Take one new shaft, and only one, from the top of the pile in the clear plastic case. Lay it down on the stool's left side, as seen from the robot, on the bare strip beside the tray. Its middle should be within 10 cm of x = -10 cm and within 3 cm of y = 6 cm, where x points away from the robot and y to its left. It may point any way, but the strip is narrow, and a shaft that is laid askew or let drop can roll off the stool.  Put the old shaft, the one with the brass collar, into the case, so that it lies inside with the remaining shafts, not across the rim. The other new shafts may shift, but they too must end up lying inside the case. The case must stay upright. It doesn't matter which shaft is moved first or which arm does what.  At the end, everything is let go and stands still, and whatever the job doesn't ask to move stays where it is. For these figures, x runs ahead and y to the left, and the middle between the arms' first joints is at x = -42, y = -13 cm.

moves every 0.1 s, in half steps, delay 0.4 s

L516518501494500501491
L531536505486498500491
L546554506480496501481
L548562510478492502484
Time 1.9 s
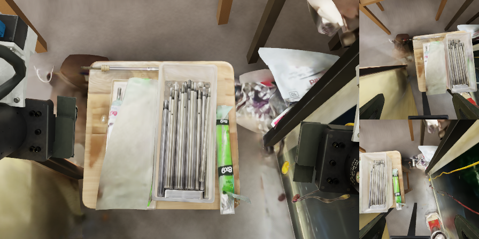C576 R549621274505589545600499492093 L454620282506589545599498489092

L551564512476490504492
L530542511487488504500
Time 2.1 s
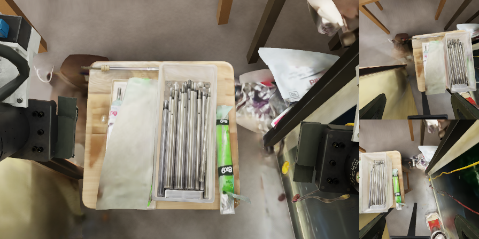C576 R549621274505589545600499492093 L456621282507590544599498488086

L530544511487488504484
L536548510485488505484
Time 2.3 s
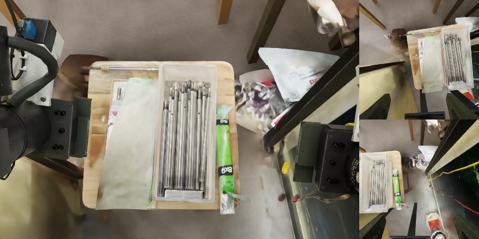C576 R549621274505589545600499492093 L461626282508592537599497486072

L551560512478490504492
L536550510484490503500
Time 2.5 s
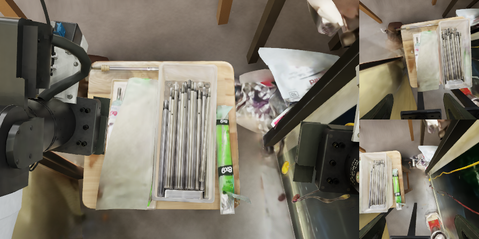C576 R549621274505589545600499492093 L465631282507595531599497487068

L537548512486490502484
L540550511484490503484
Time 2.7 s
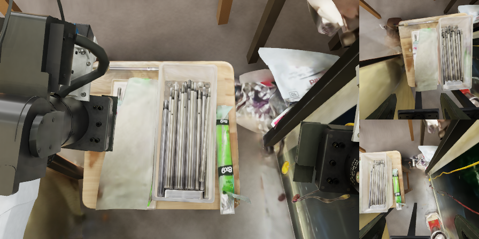C576 R549621274505589545600499492093 L468635283506596527599497488056

L553562511480492503493
L538550510485492505500
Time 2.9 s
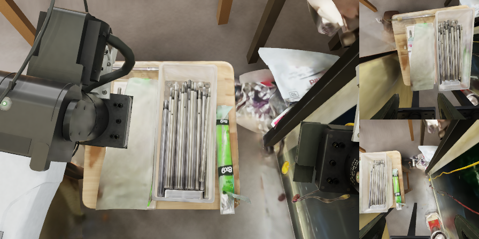C576 R549621274505589545600499492093 L473640283505598520599497489052

L540548509487492504485
L544552511486492502485
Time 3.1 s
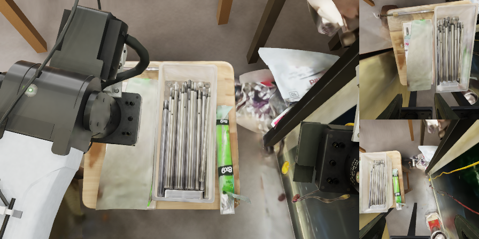C576 R549621274505589545600499492093 L476643284504599516600497491041

L553564513482492503493
L540548509486494502500
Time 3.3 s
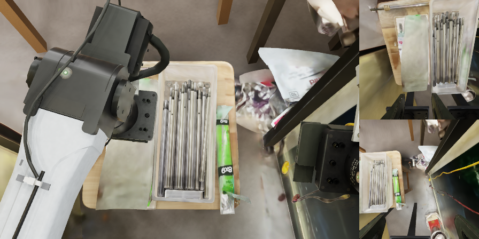C576 R549621274505589545600499492093 L481650284503600508600498491037

L540544509490494500492
L543540513495494497492
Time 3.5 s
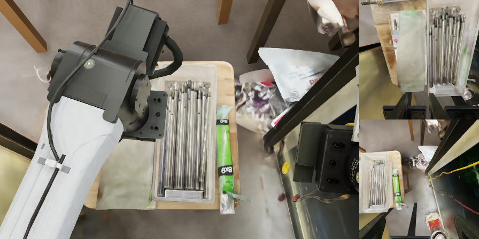C576 R549621274505589545600499492093 L483652284502600506600498492026

L545544513493494497495
L542542507491496497500
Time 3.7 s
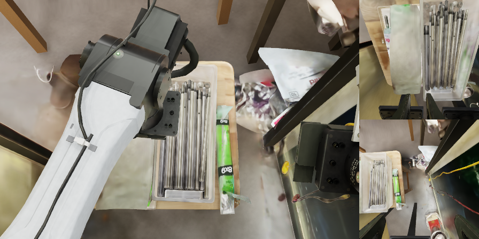C576 R549621274505589545600499492093 L487660285499600497600501493022

L535534504493496497500
L529526505
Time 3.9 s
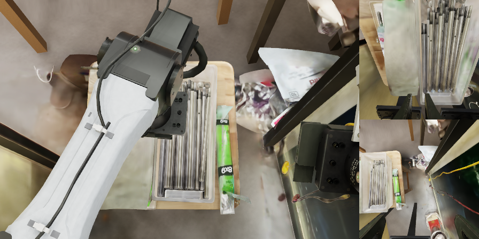C576 R549621274505589545600499492093 L489661286499600497600501494017

L525520506
L521520503
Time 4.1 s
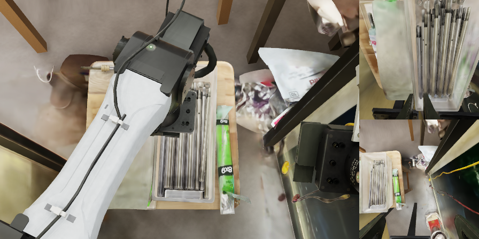C576 R549621274505589545600499492093 L492665286498600495600502494014

L520522501
L518524499
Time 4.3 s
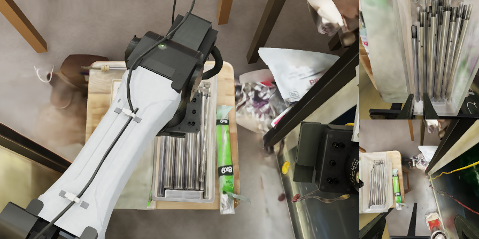C576 R549621274505589545600499492093 L494668287498600493600502495014

L518524499
L518522497
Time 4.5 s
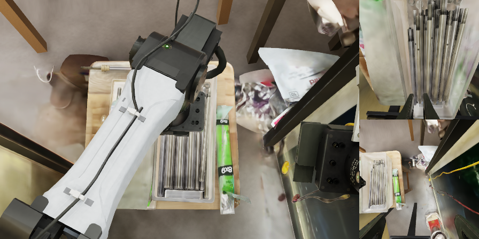C576 R549621274505589545600499492093 L495669287499600494600501495014

L516518497
L511512496
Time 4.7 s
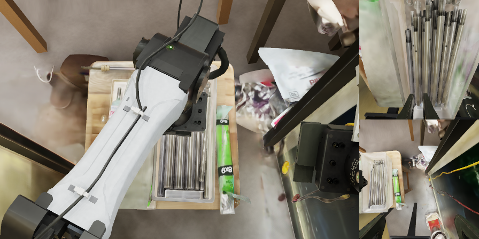C576 R549621274505589545600499492093 L496670288499600494600501495014

L510510496
L508508499
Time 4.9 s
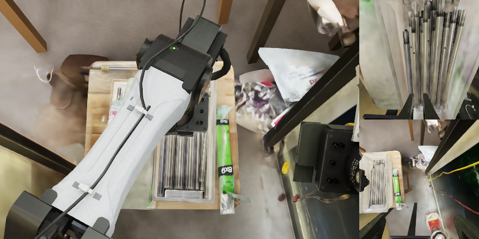C576 R549621274505589545600499492093 L497672288499600494600501496014

L508508499
L508508499
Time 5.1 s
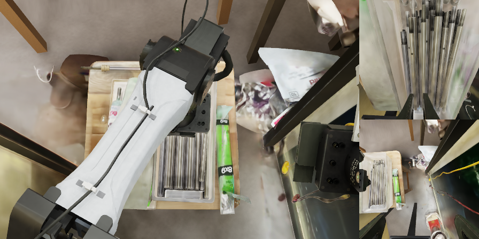C576 R549621274505589545600499492093 L498672288499600494600501496014

L508506499
L506504497
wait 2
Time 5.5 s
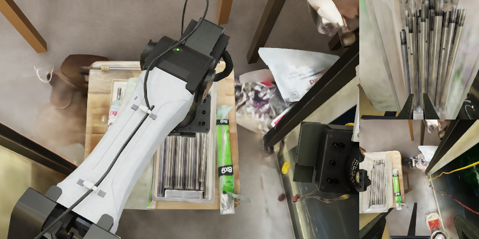C576 R549621274505589545600499492093 L498673288499600494600501496014

hold
hold
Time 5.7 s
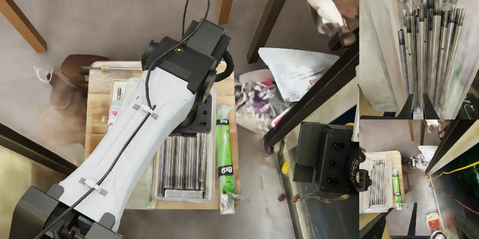C576 R549621274505589545600499492093 L498673288499600493600500496014

L504518497
L505534495500498500500
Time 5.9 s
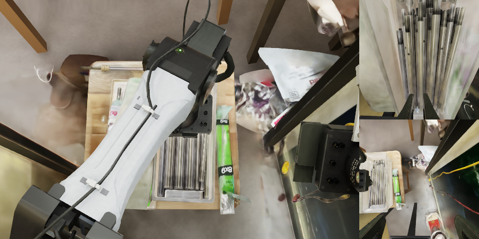C576 R549621274505589545600499492093 L499674287500600493600500496014

L503530491
L501528494
L500524498
L500526498
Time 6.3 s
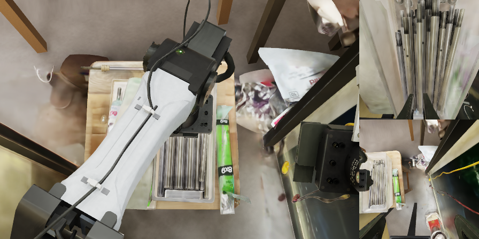C576 R549621274505589545600499492093 L499675288500600494600500496014

L497518496
L500516498
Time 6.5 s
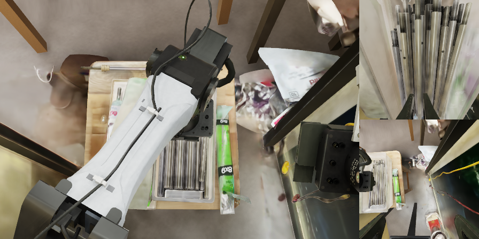C576 R549621274505589545600499492093 L499679287500600493600500497014

L500514500
L500516500
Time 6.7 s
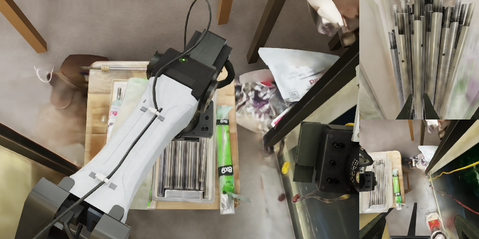C576 R549621274505589545600499492093 L500680287500600493600500497014

L500514498
L500514498
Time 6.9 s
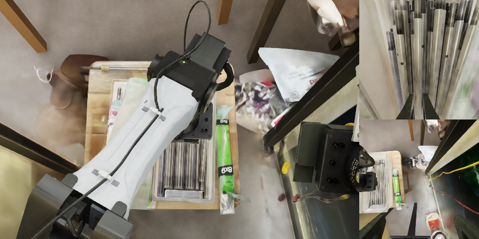C576 R549621274505589545600499492093 L499682287500600493600500497014

L500512498
L498510498
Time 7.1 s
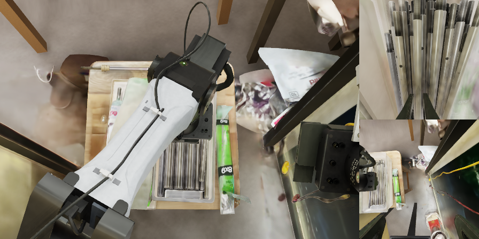C576 R549621274505589545600499492093 L499683287500600493600500497014

L498506498
L498506498
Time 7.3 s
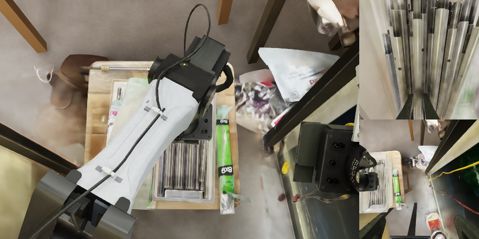C576 R549621274505589545600499492093 L499685287500600493600500497014

L498506498
L498506498
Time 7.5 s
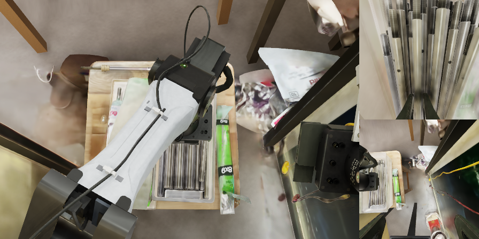C576 R549621274505589545600499492093 L500685287500600493600500497014

L498506498
L498506498
L498506498
L498504498
L498502498
L498502498500500500486
L498502498500500500486
L499502496498500500493
L499502496498500500493
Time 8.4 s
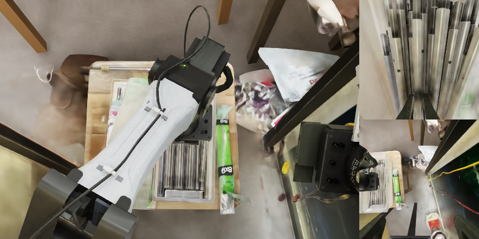C576 R549621274505589545600499492093 L500685287500600493600500497014

L499502496498500500493
L499490496
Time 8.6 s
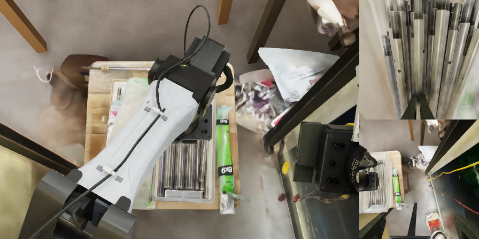C576 R549621274505589545600499492093 L499685287500600494600500497007

L500476498
L500444500
L503410504
L506402509
L513406526513500494493
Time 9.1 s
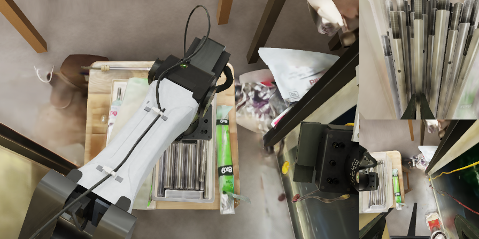C576 R549621274505589545600499492093 L499685287500600493600500497007

L512426522515500493493
L509440519515500493493
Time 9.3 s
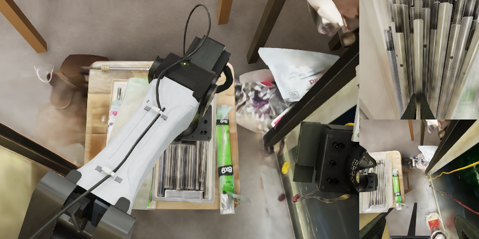C576 R549621274505589545600499492093 L498682285498599489600502497007

L507452515513500494493
L507452515513500494493
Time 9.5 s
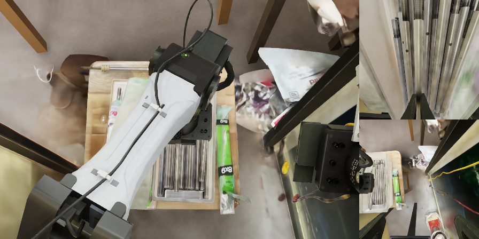C576 R549621274505589545600499492093 L498677284497599487600503497007

L507454517513500494493
L507454515513500494493
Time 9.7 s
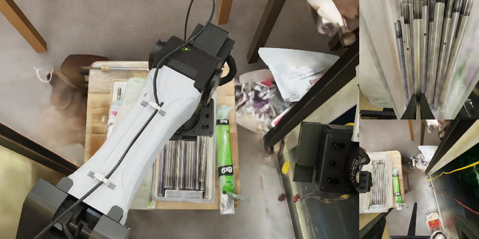C576 R549621274505589545600499492093 L499675285497599488600502497007

L507456515513500494493
L507456515513500494493
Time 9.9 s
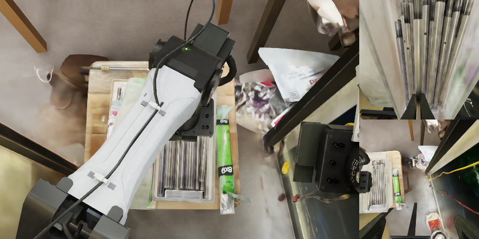C576 R549621274505589545600499492093 L499674285497599488600502497007

L506462513511500494493
L503472508508500497493
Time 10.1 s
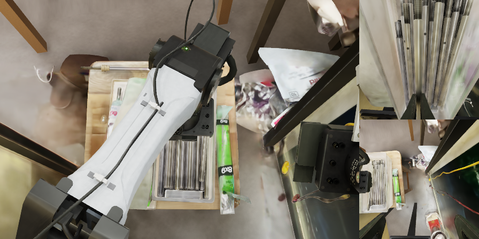C576 R549621274505589545600499492093 L499674285497599488600502497007

L501488504
hold
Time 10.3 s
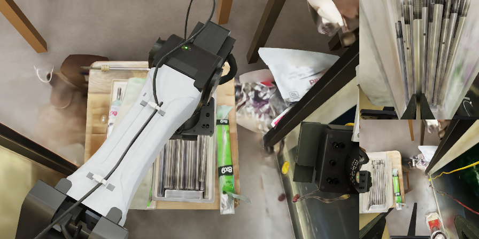C576 R549621274505589545600499492093 L499673286498599489600502497007

hold
hold
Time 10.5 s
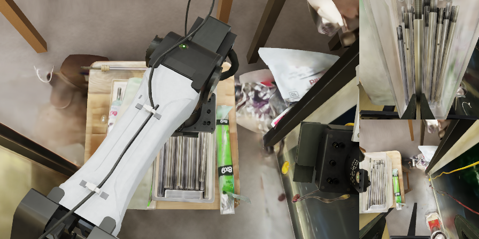C576 R549621274505589545600499492093 L500670287500600492600500497007

L478502500
L455502500502500502493
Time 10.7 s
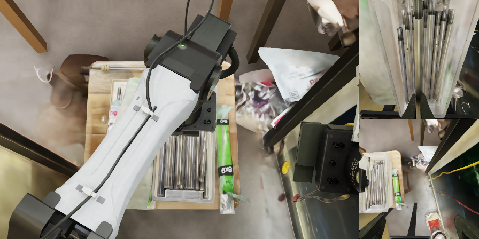C576 R549621274505589545600499492093 L500669287500600493600500497007

L429502498504500501493
L408504495
L406508496502502502493
L406514494
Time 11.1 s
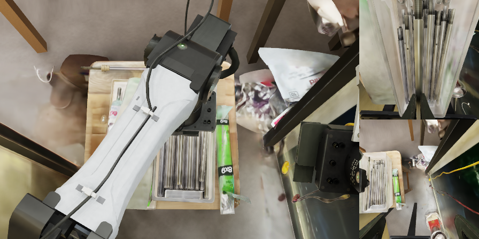C576 R549621274505589545600499492093 L499668287500600493600499498007

L403516492503506504493
L401516493503506504493
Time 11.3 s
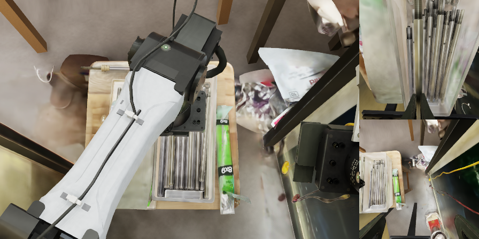C576 R549621274505589545600499492093 L492667287502600495600498500007

L430514492501508504493
L432520493499508506493
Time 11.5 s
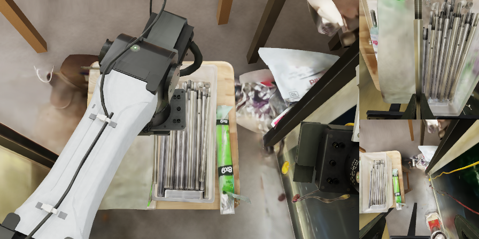C576 R549621274505589545600499492093 L487667287502600496600498501007

L426528492501508504493
L405534490501506506493
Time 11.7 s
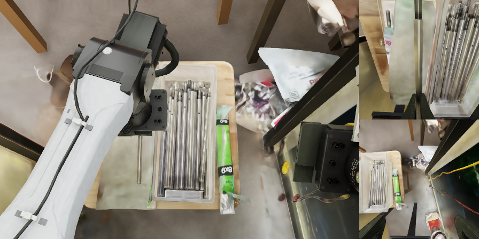C576 R549621274505589545600499492093 L480667287503600497600497502007

L411550489501506506493
L427568488503506506493
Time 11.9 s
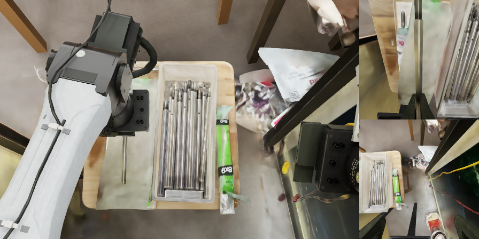C576 R549621274505589545600499492093 L474667287503600499600497502007

L440578484499506504493
L458582479497506505493
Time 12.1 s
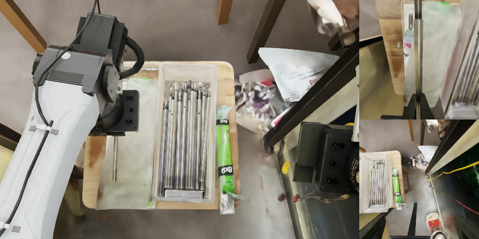C576 R549621274505589545600499492093 L469668288503600500600497502007

L475578482497506505493
L486576480494504503493
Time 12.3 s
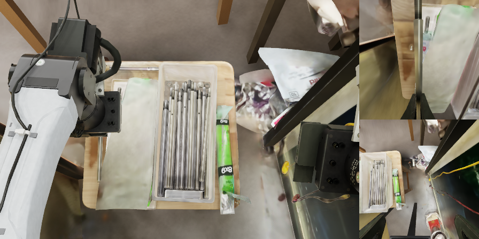C576 R549621274505589545600499492093 L462671288503600503600497503007

L488570478492502503493
L488566478490502504493
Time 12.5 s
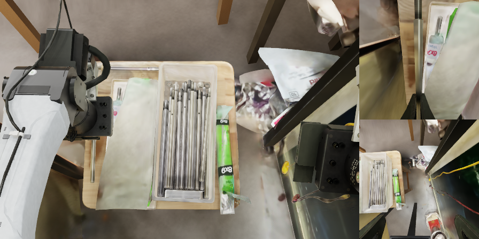C576 R549621274505589545600499492093 L458678288503600506600497503007

L488562476489502504493
L488558476488502502493
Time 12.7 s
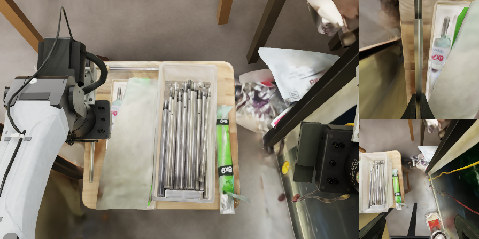C576 R549621274505589545600499492093 L458682289503600508600497502007

L488554476488502502493
L488552478489502504493
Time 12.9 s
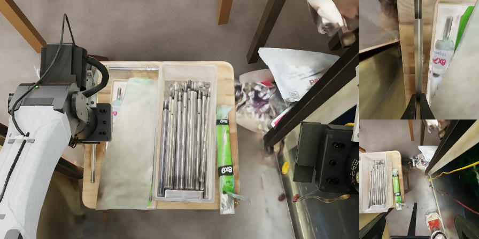C576 R549621274505589545600499492093 L458684289503600509600497502007

L488552478488502502493
L488552476488502502493
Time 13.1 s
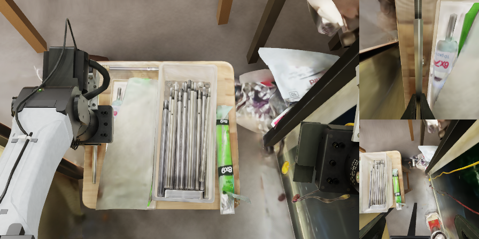C576 R549621274505589545600499492093 L458687289503600509600497502007

L488550476488502502493
L490544475486500502493
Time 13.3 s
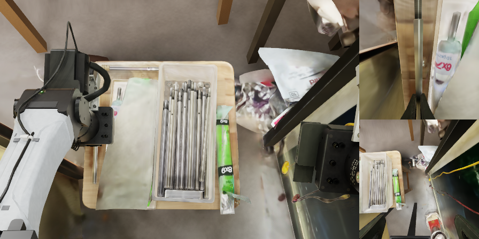C576 R549621274505589545600499492093 L457688289503599510600497502007

L490538475488500502493
L490534475488500502493
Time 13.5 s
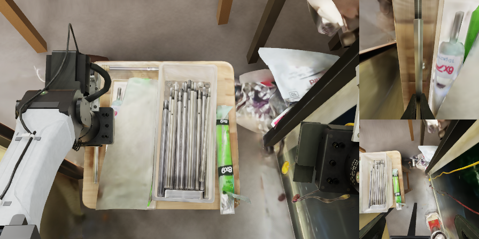C576 R549621274505589545600499492093 L457690289503599510600497502007

L490532477489500504493
L490532477489500504493
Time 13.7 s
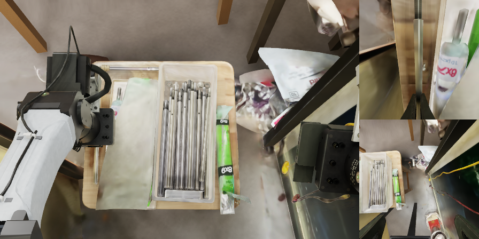C576 R549621274505589545600499492093 L457691289503600510600497501007

L490532477489500504493
L490526479490500502493
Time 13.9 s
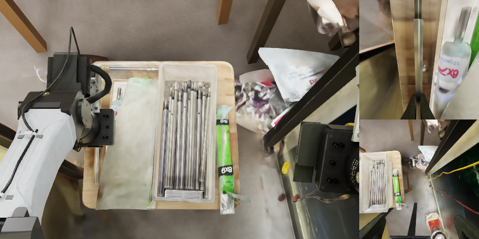C576 R549621274505589545600499492093 L457692289503600509600497501007

L492516487
L493506497
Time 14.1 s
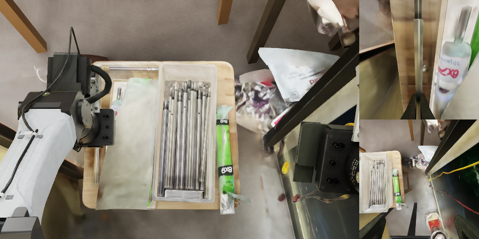C576 R549621274505589545600499492093 L457692288502600508600497502007

hold
hold
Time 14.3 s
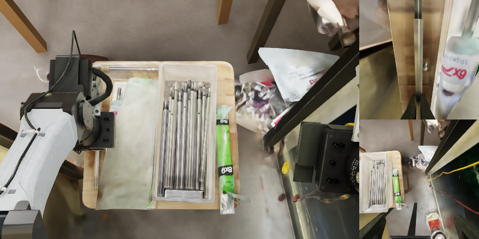C576 R549621274505589545600499492093 L457694287502600506600498502007

hold
hold
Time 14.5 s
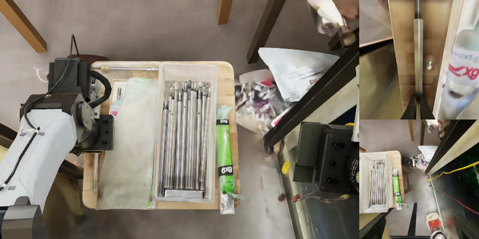C576 R549621274505589545600499492093 L456695286502600504600498502007

L500500500500500500514
L500500500500500500511
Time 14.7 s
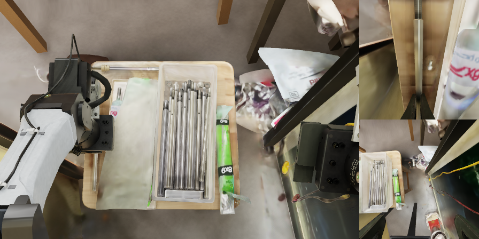C576 R549621274505589545600499492093 L456696286502600504600498502007

L500500500500500500508
hold
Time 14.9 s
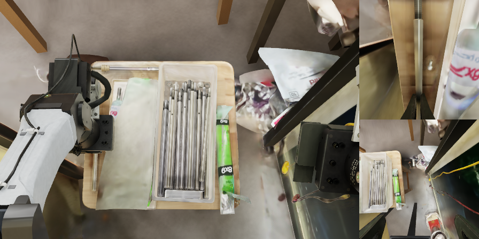C576 R549621274505589545600499492093 L456696286502600504600498501007

hold
hold
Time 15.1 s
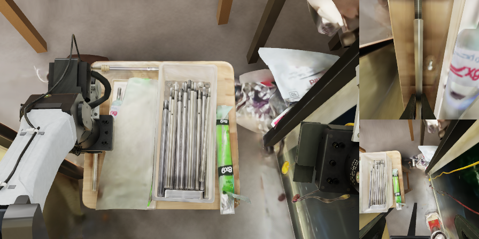C576 R549621274505589545600499492093 L456696286502600504600498501018

L500482500
L500462500
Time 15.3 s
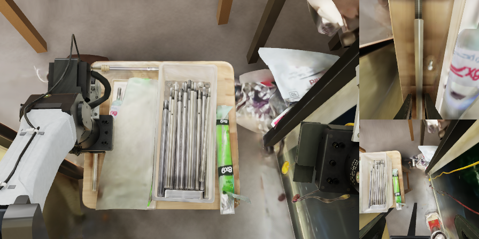C576 R549621274505589545600499492093 L456696286502600504600498501018

L501440504506516497500
L499418520515530495500
L501402528523542492500
L505398530522550488500
L513408530522556486500
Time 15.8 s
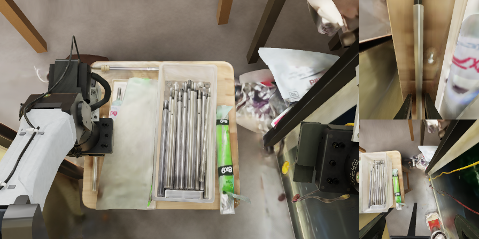C576 R549621274505589545600499492093 L456695283502600500600498501018

L518416535522558484500
L524426545522560484504
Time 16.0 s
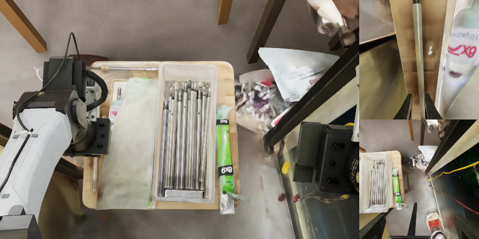C576 R549621274505589545600499492093 L455690283502600500600498494018

L526430554521560482500
L530442566521560482500
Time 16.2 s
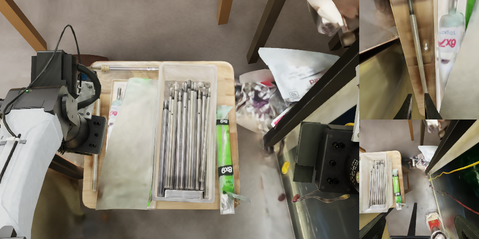C576 R549621274505589545600499492093 L454684284504600503598497483018

L533460572517560481500
L537476575513560482500
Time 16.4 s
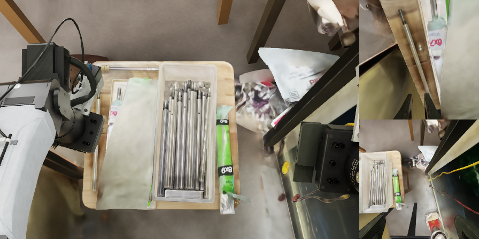C576 R549621274505589545600499492093 L454680286507600504595495470018

L540480580513558482500
L540480582515558481500
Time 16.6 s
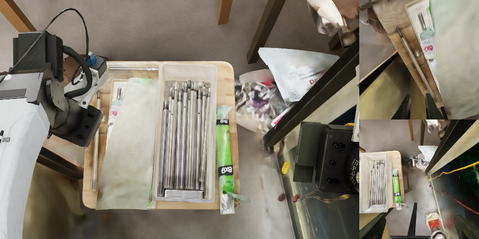C576 R549621274505589545600499492093 L455674292512599509588494453021

L544478582515560481500
L546480577515560481505
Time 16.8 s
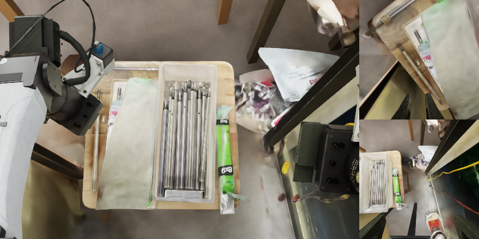C576 R549621274505589545600499492093 L456673296515599509582492444021

L548484577517560481505
L548494569517562481500
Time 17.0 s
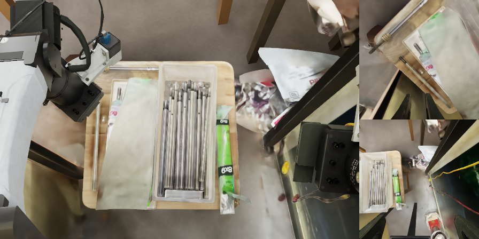C576 R549621274505589545600499492093 L458673302519598508574491433021

L549500563517562481500
L548512553515562479500
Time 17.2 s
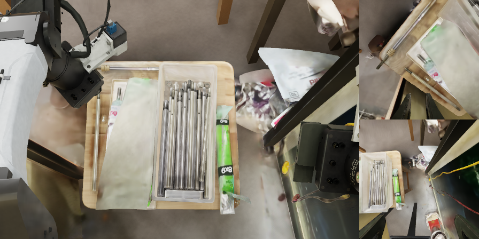C576 R549621274505589545600499492093 L459673308523597507564490424022

L544516545515560479500
L540510530513546482500
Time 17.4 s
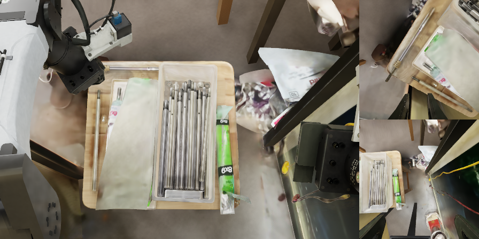C576 R549621274505589545600499492093 L460674314526596506553491416026

L536508520513540484500
L533504517512534486500
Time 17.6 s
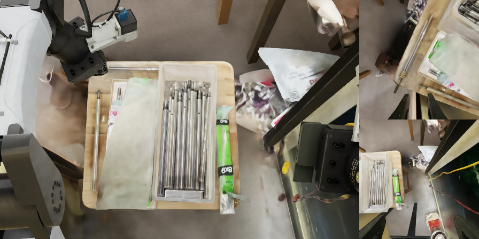C576 R549621274505589545600499492093 L461675319529595504541491409026

L531506517510530486500
L531506513508526486500
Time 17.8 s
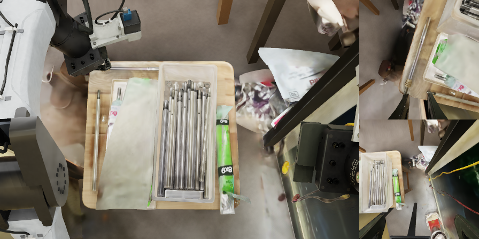C576 R549621274505589545600499492093 L462679322533595501528491404026

L530502511506520487500
L528498509506518487500
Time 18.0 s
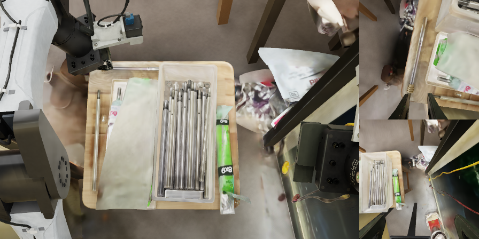C576 R549621274505589545600499492093 L463681323535594500518493402026

L528498509506516487500
L528502507506516487500
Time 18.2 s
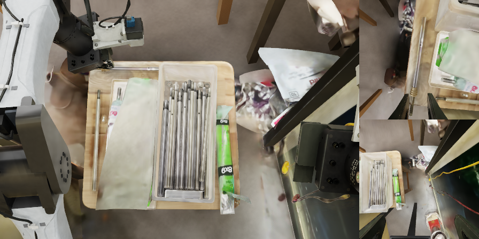C576 R549621274505589545600499492093 L463682324535594499513494401026

L528502507506516487500
L526496510506512489500
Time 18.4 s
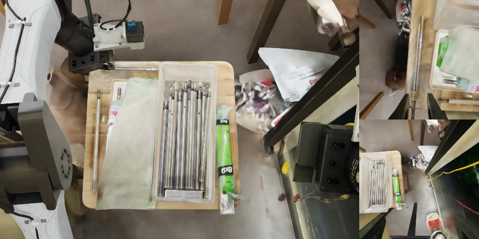C576 R549621274505589545600499492093 L463684324536593498509494401026

L526492510504508489500
L524488510504504489500
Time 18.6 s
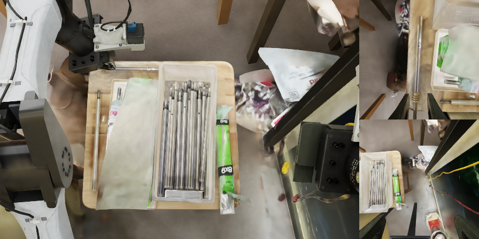C576 R549621274505589545600499492093 L464685325537593497505495400026

L524486510504504489500
L524486508504502489500
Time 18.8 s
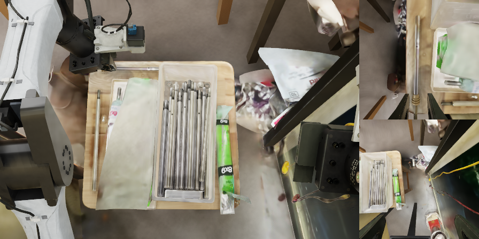C576 R549621274505589545600499492093 L464686324537593496502495400026

L524486508504502489500
L521488506503502491500
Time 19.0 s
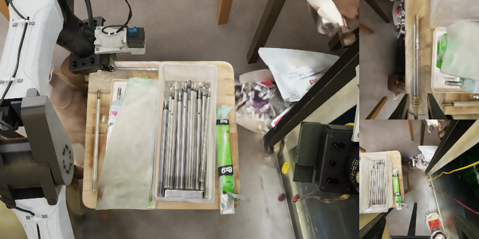C576 R549621274505589545600499492093 L464687324537593496501495400026

L517490505501502494500
L513496502
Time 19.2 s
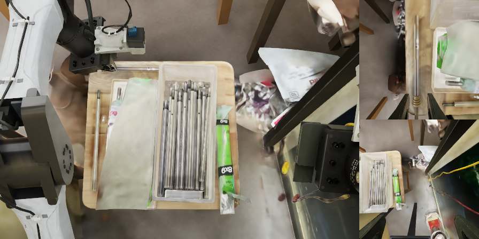C576 R549621274505589545600499492093 L464686325538592496501496400026

L506502497
L502504498
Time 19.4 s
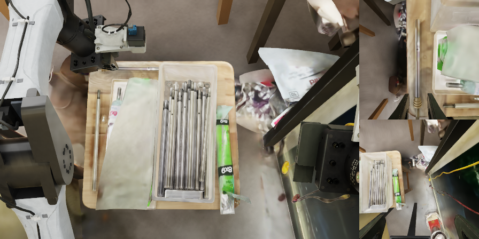C576 R549621274505589545600499492093 L465686325540592497501497400026

L499502496
hold
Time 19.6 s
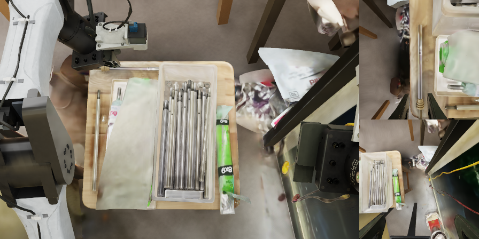C576 R549621274505589545600499492093 L466685326541591498500498400026

hold
hold
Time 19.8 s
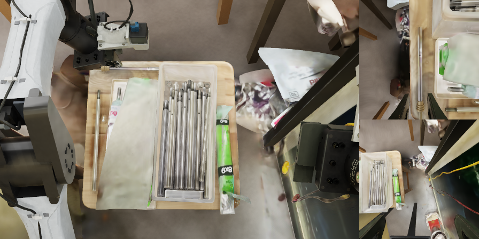C576 R549621274505589545600499492093 L467685326542591497500497400026

L498516498
L497530496
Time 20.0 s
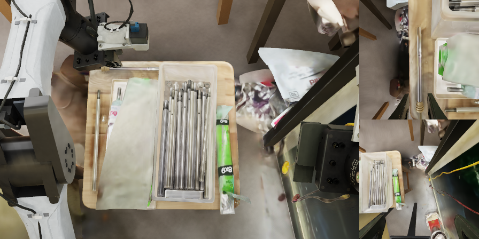C576 R549621274505589545600499492093 L467685326542591497500497400026

L497534494
L498540488
L498538490
L498536490
L498534490
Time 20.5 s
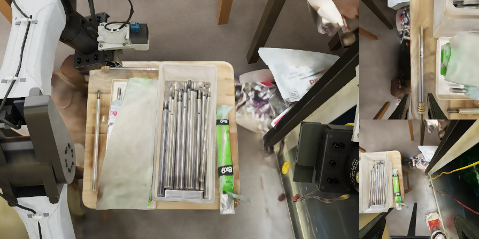C576 R549621274505589545600499492093 L467687326542591498500498400026

L496530490
L498530490
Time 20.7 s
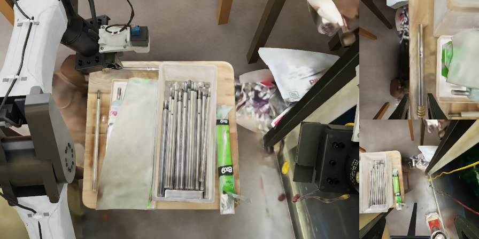C576 R549621274505589545600499492093 L467688326542591498500498400026

L496532490
L496528490
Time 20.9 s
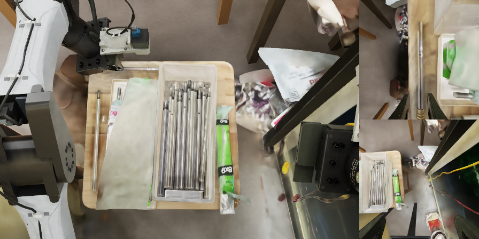C576 R549621274505589545600499492093 L467690326542591498500498400026

L498524490
L496518490
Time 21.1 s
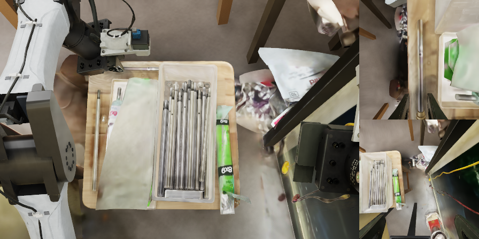C576 R549621274505589545600499492093 L467692326542591498499498400026

L496516490
L496514490
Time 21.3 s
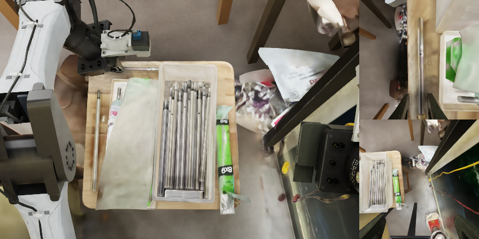C576 R549621274505589545600499492093 L467693326542591498499498400026

L499514492
L497510494
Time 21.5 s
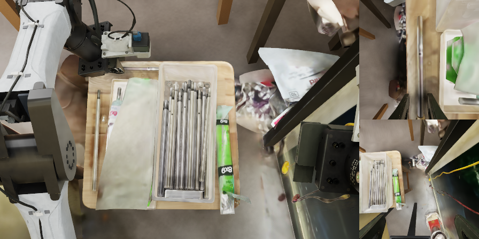C576 R549621274505589545600499492093 L467693326542591497499497400026

L497506496
L497504496
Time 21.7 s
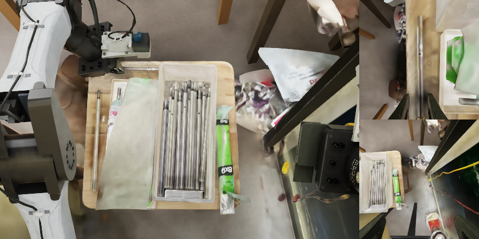C576 R549621274505589545600499492093 L467694326542591497499497400026

L498502498
hold
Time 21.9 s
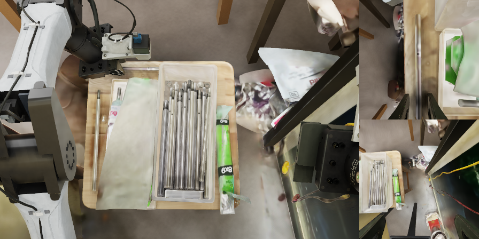C576 R549621274505589545600499492093 L467695325542591497499497400026

hold
hold
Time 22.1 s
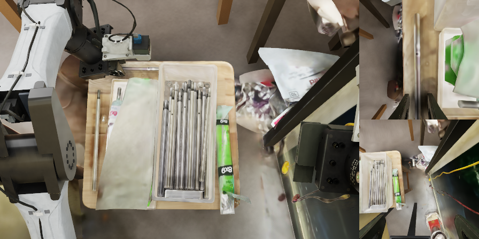C576 R549621274505589545600499492093 L467695325542591496499496400026

hold
L498498500500500502474
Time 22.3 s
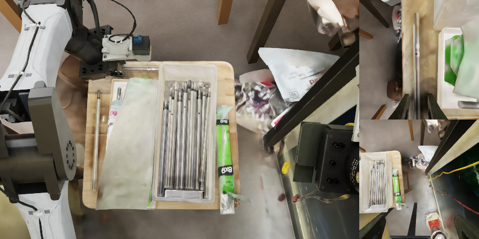C576 R549621274505589545600499492093 L467695325542591496499496400026

L498498500500500502474
L498498500500500502492
L498498498500500502493
L498498498500500502493
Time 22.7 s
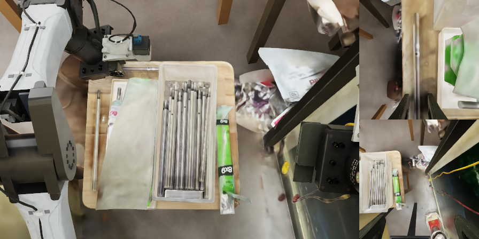C576 R549621274505589545600499492093 L467695325542591496499496400017

L498482502
L499464506
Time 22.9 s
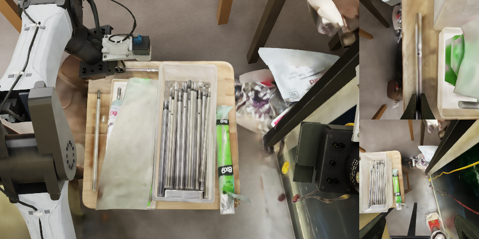C576 R549621274505589545600499492093 L467695325542591496499496400007

L498426513506498501493
L499390529512494500493
L503370528516482499493
L505358528520470501493
L509368507518458501493
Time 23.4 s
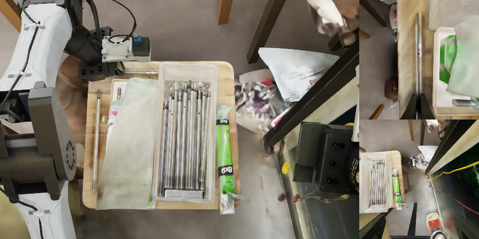C576 R549621274505589545600499492093 L467694323541591494499493400007

L514378489516450499493
L517412481510454498493
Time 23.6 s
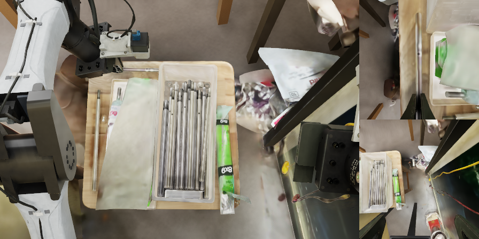C576 R549621274505589545600499492093 L467689324541591493500492400007

L517444481504460497493
L513464484502466498493
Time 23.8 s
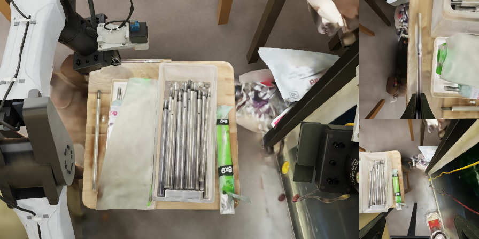C576 R549621274505589545600499492093 L466683325540591498507495400007

L510470488502474498493
L508462497506482497493
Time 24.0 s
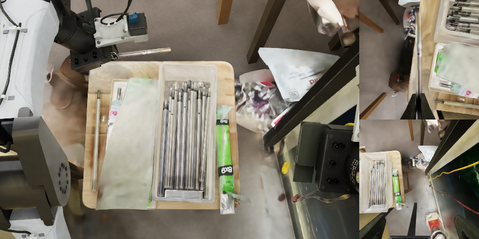C576 R549621274505589545600499492093 L467675324539592507518500402007

L507454505510488496493
L507454505510492498493
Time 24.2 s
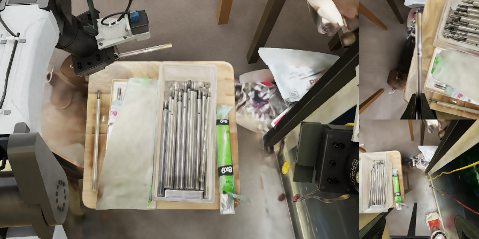C576 R549621274505589545600499492093 L468674322538592510526500403007

L507456505510496498493
L507456505510496498493
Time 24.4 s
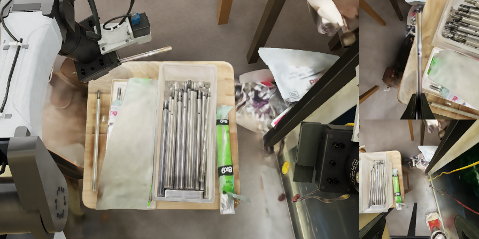C576 R549621274505589545600499492093 L468675320537592510533497406007

L507462505510498498493
L505476505506498499493
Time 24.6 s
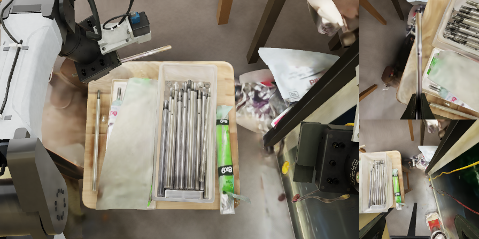C576 R549621274505589545600499492093 L468675320537592510534497406007

L505490503
L503500504
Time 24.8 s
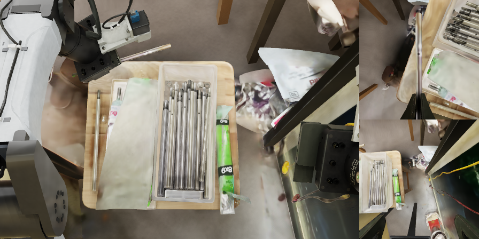C576 R549621274505589545600499492093 L468673320537592512535498406007

L503500504
hold
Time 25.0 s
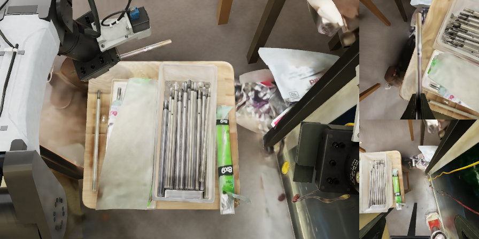C576 R549621274505589545600499492093 L469669321537592515536501407007

hold
hold
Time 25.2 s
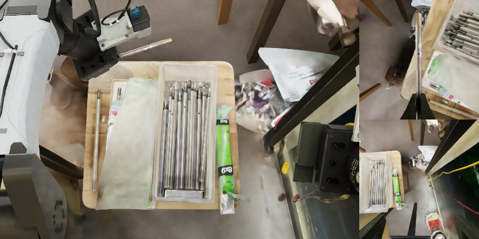C576 R549621274505589545600499492093 L469669321537592515536501407007

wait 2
L509496494500494498493
L516494485500486498493
L530490462496472499493
L541488442492460499493
L543486434490450502493
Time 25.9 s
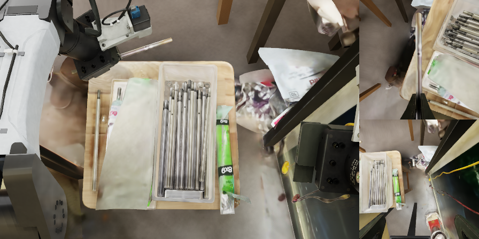C576 R549621274505589545600499492093 L469669321537592515536501407007

L541492432489444504493
L535502431487440504493
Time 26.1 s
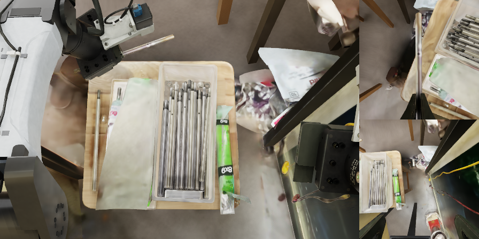C576 R549621274505589545600499492093 L472669320537591518540502409007

L531508434487436504493
L527512434487434504493
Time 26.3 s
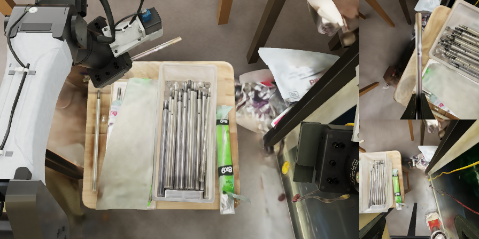C576 R549621274505589545600499492093 L476667317536591521546502411007

L525514435487434506493
L524514437487432506493
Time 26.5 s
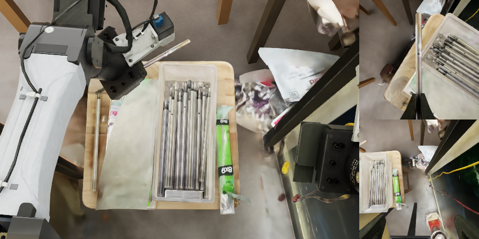C576 R549621274505589545600499492093 L482665311533591525558501419007

L524514439489432508493
L524518439491432508493
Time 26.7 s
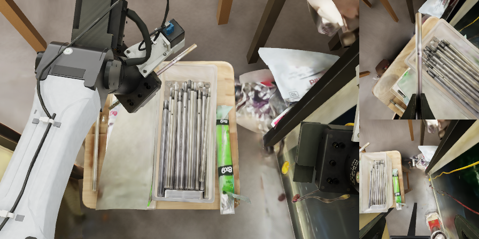C576 R549621274505589545600499492093 L486664307531591527566500425007

L526520437493430507493
L505518459495446509493
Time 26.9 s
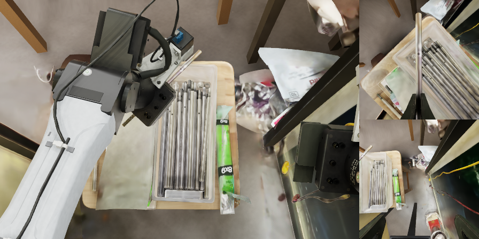C576 R549621274505589545600499492093 L490664301527592528575498434007

L493524471495444509493
L488532476496442511493
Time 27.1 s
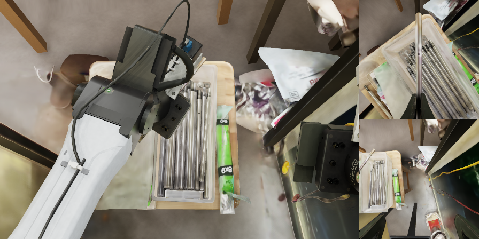C576 R549621274505589545600499492093 L495664296523593529583496445007

L484548478494440511493
L479560485494442511493
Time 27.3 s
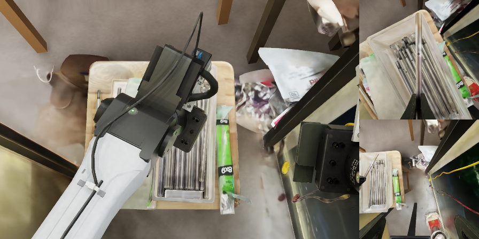C576 R549621274505589545600499492093 L502665289519594530590495458007

L469568495496452513493
L469574497494464515493
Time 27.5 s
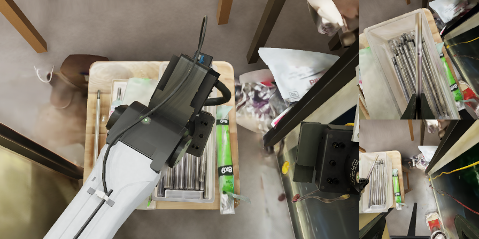C576 R549621274505589545600499492093 L502665289516594531594495466007

L469572495494476515493
L471566497496484515493
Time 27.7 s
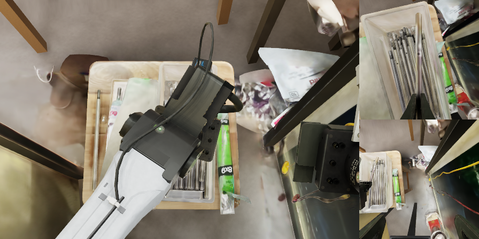C576 R549621274505589545600499492093 L504667287512594532598494481007

L473560495496490515493
L472550493495494517493
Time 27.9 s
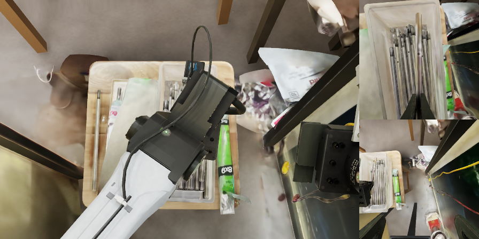C576 R549621274505589545600499492093 L504670287510594532599493488007

L472546493495494517493
L473546495497496517493
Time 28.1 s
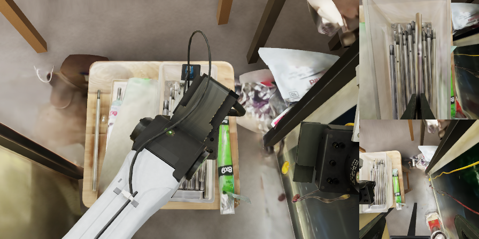C576 R549621274505589545600499492093 L503674287509594532600493493007

L472548493496496515493
L472550491495496517493
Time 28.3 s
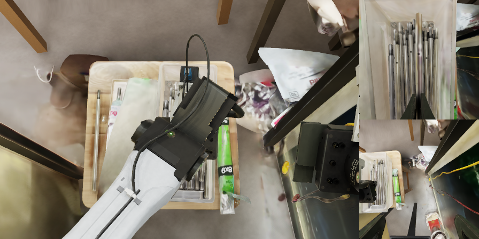C576 R549621274505589545600499492093 L503676287508594533600493495007

L472550491495496517493
L472544493496496515493
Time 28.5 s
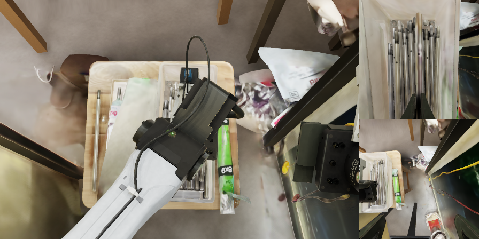C576 R549621274505589545600499492093 L503677287508594533600493495007

L472538491496496515493
L472532493496496515493
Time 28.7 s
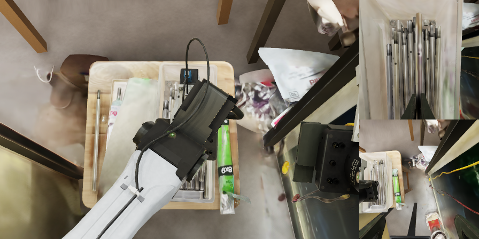C576 R549621274505589545600499492093 L503679287508594533600493495007

L472530493496496515493
L475528494496496515493
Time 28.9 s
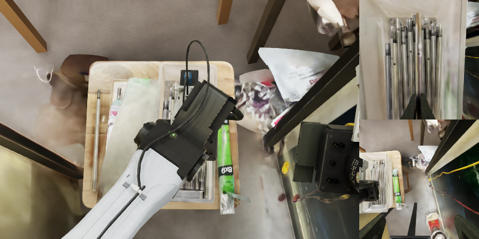C576 R549621274505589545600499492093 L503680287508594533600493495007

L475528494496496515493
L477524494496496513493
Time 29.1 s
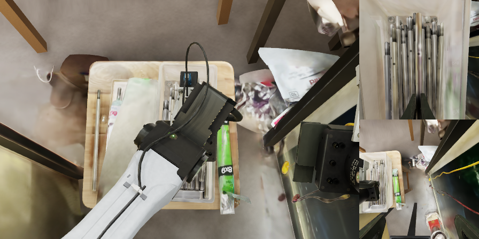C576 R549621274505589545600499492093 L503681287508594532600493495007

L483516497498498511493
L490506500
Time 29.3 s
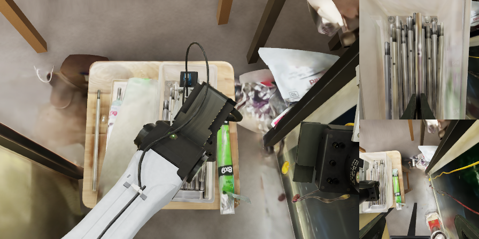C576 R549621274505589545600499492093 L503681287507594532600494495007

L494502499
hold
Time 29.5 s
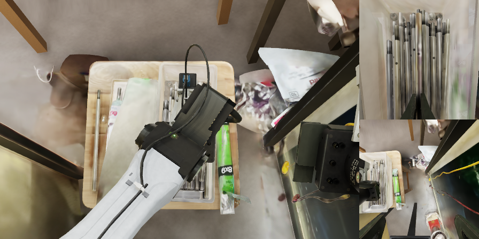C576 R549621274505589545600499492093 L501683286504595531600497496007

hold
hold
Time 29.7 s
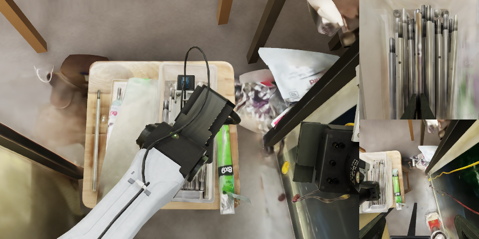C576 R549621274505589545600499492093 L500684286502595531600499497007

hold
hold
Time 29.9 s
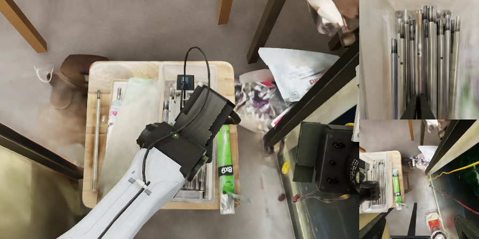C576 R549621274505589545600499492093 L500684286501595532600500497007

L502500500500500498514
L502500500500500498509
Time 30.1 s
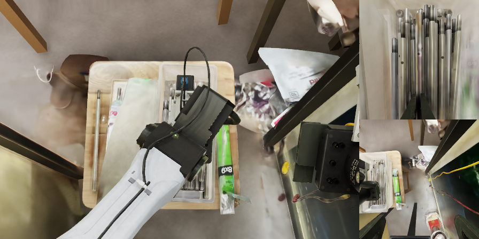C576 R549621274505589545600499492093 L500684286501595531600500497007

L502500500500500498506
hold
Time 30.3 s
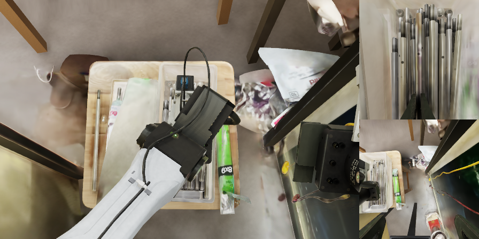C576 R549621274505589545600499492093 L500684286501595531600500497007

hold
hold
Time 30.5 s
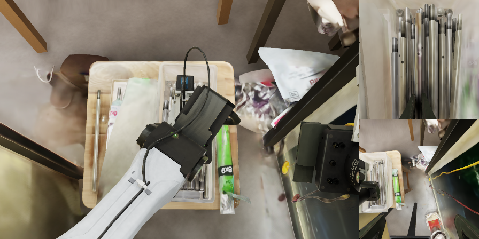C576 R549621274505589545600499492093 L500684286501595531600500497014

hold
L502494500
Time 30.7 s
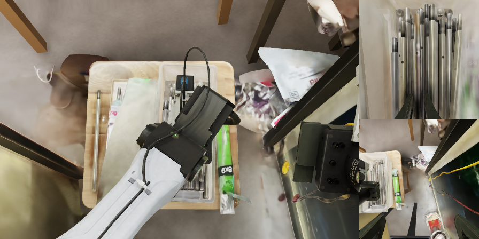C576 R549621274505589545600499492093 L500684286500595531600500497016

L502486500
L502464500
L505442503
L508398511505500495511
L509364519511502492511
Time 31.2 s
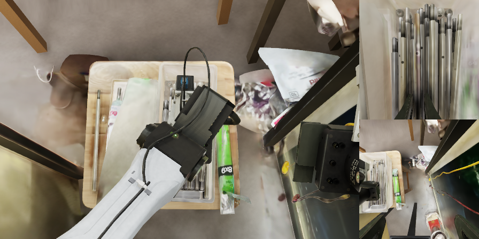C576 R549621274505589545600499492093 L499684286500595531600501497016

L506342525514502489540
L498340525516502489540
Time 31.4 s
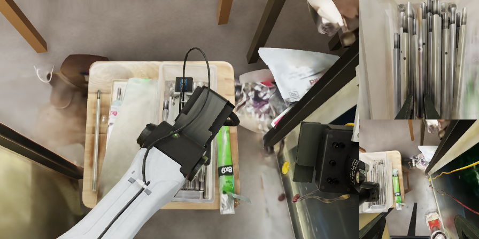C576 R549621274505589545600499492093 L498684284498596528600503497016

L494368521512500490540
L493390519511502492528
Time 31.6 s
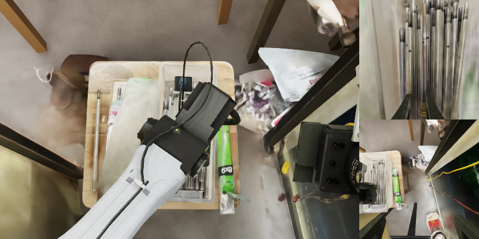C576 R549621274505589545600499492093 L498678283496597525600505497024

L496428515509502492516
L500454512509504492500
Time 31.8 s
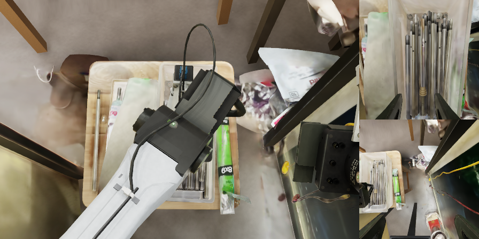C576 R549621274505589545600499492093 L498667284497597526600504497054

L499472506507502495500
L501474506507502495500
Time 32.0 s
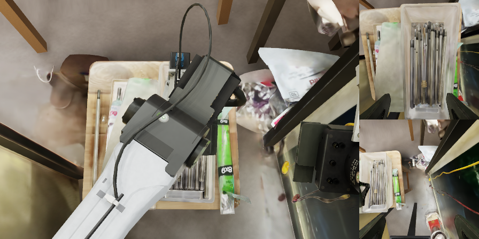C576 R549621274505589545600499492093 L497658285498596527600503498082

L501474506507502495500
L499474506507502495500
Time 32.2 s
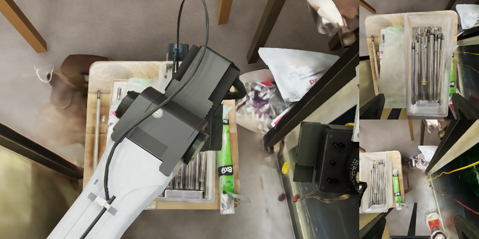C576 R549621274505589545600499492093 L497654286499596528600502498091

L499474506505502495500
L501478504506502497500
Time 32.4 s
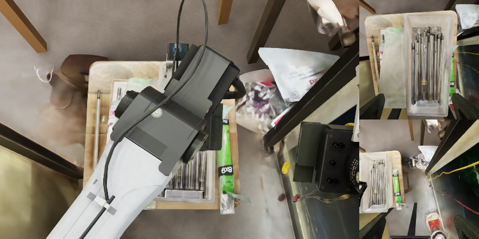C576 R549621274505589545600499492093 L497654286499596528600502497091

L502488502
hold
hold
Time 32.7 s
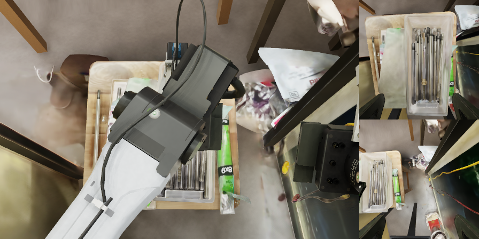C576 R549621274505589545600499492093 L497653286500596529600501497091

hold
hold
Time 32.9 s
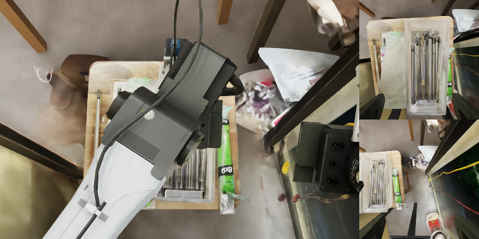C576 R549621274505589545600499492093 L497651287501595531600500497091

hold
hold
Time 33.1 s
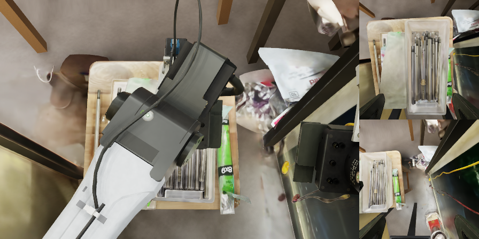C576 R549621274505589545600499492093 L497650287501595531600500496091

hold
hold
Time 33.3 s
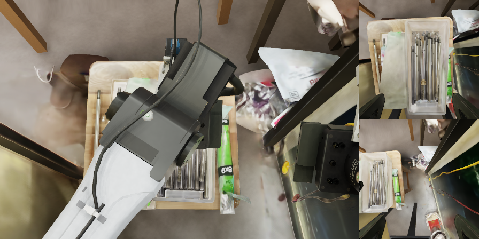C576 R549621274505589545600499492093 L497650287501595531600500496091

hold
hold
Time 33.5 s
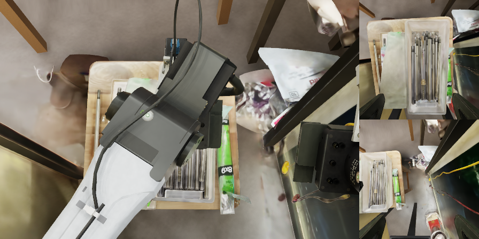C576 R549621274505589545600499492093 L497650287501595531600500496091

hold
hold
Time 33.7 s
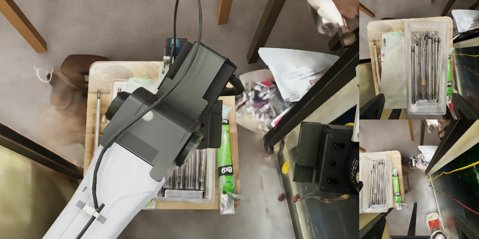C576 R549621274505589545600499492093 L497650287501595531600500496091

hold
hold
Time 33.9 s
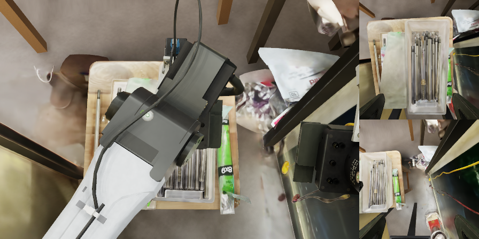C576 R549621274505589545600499492093 L497650287501595531600500496091

done
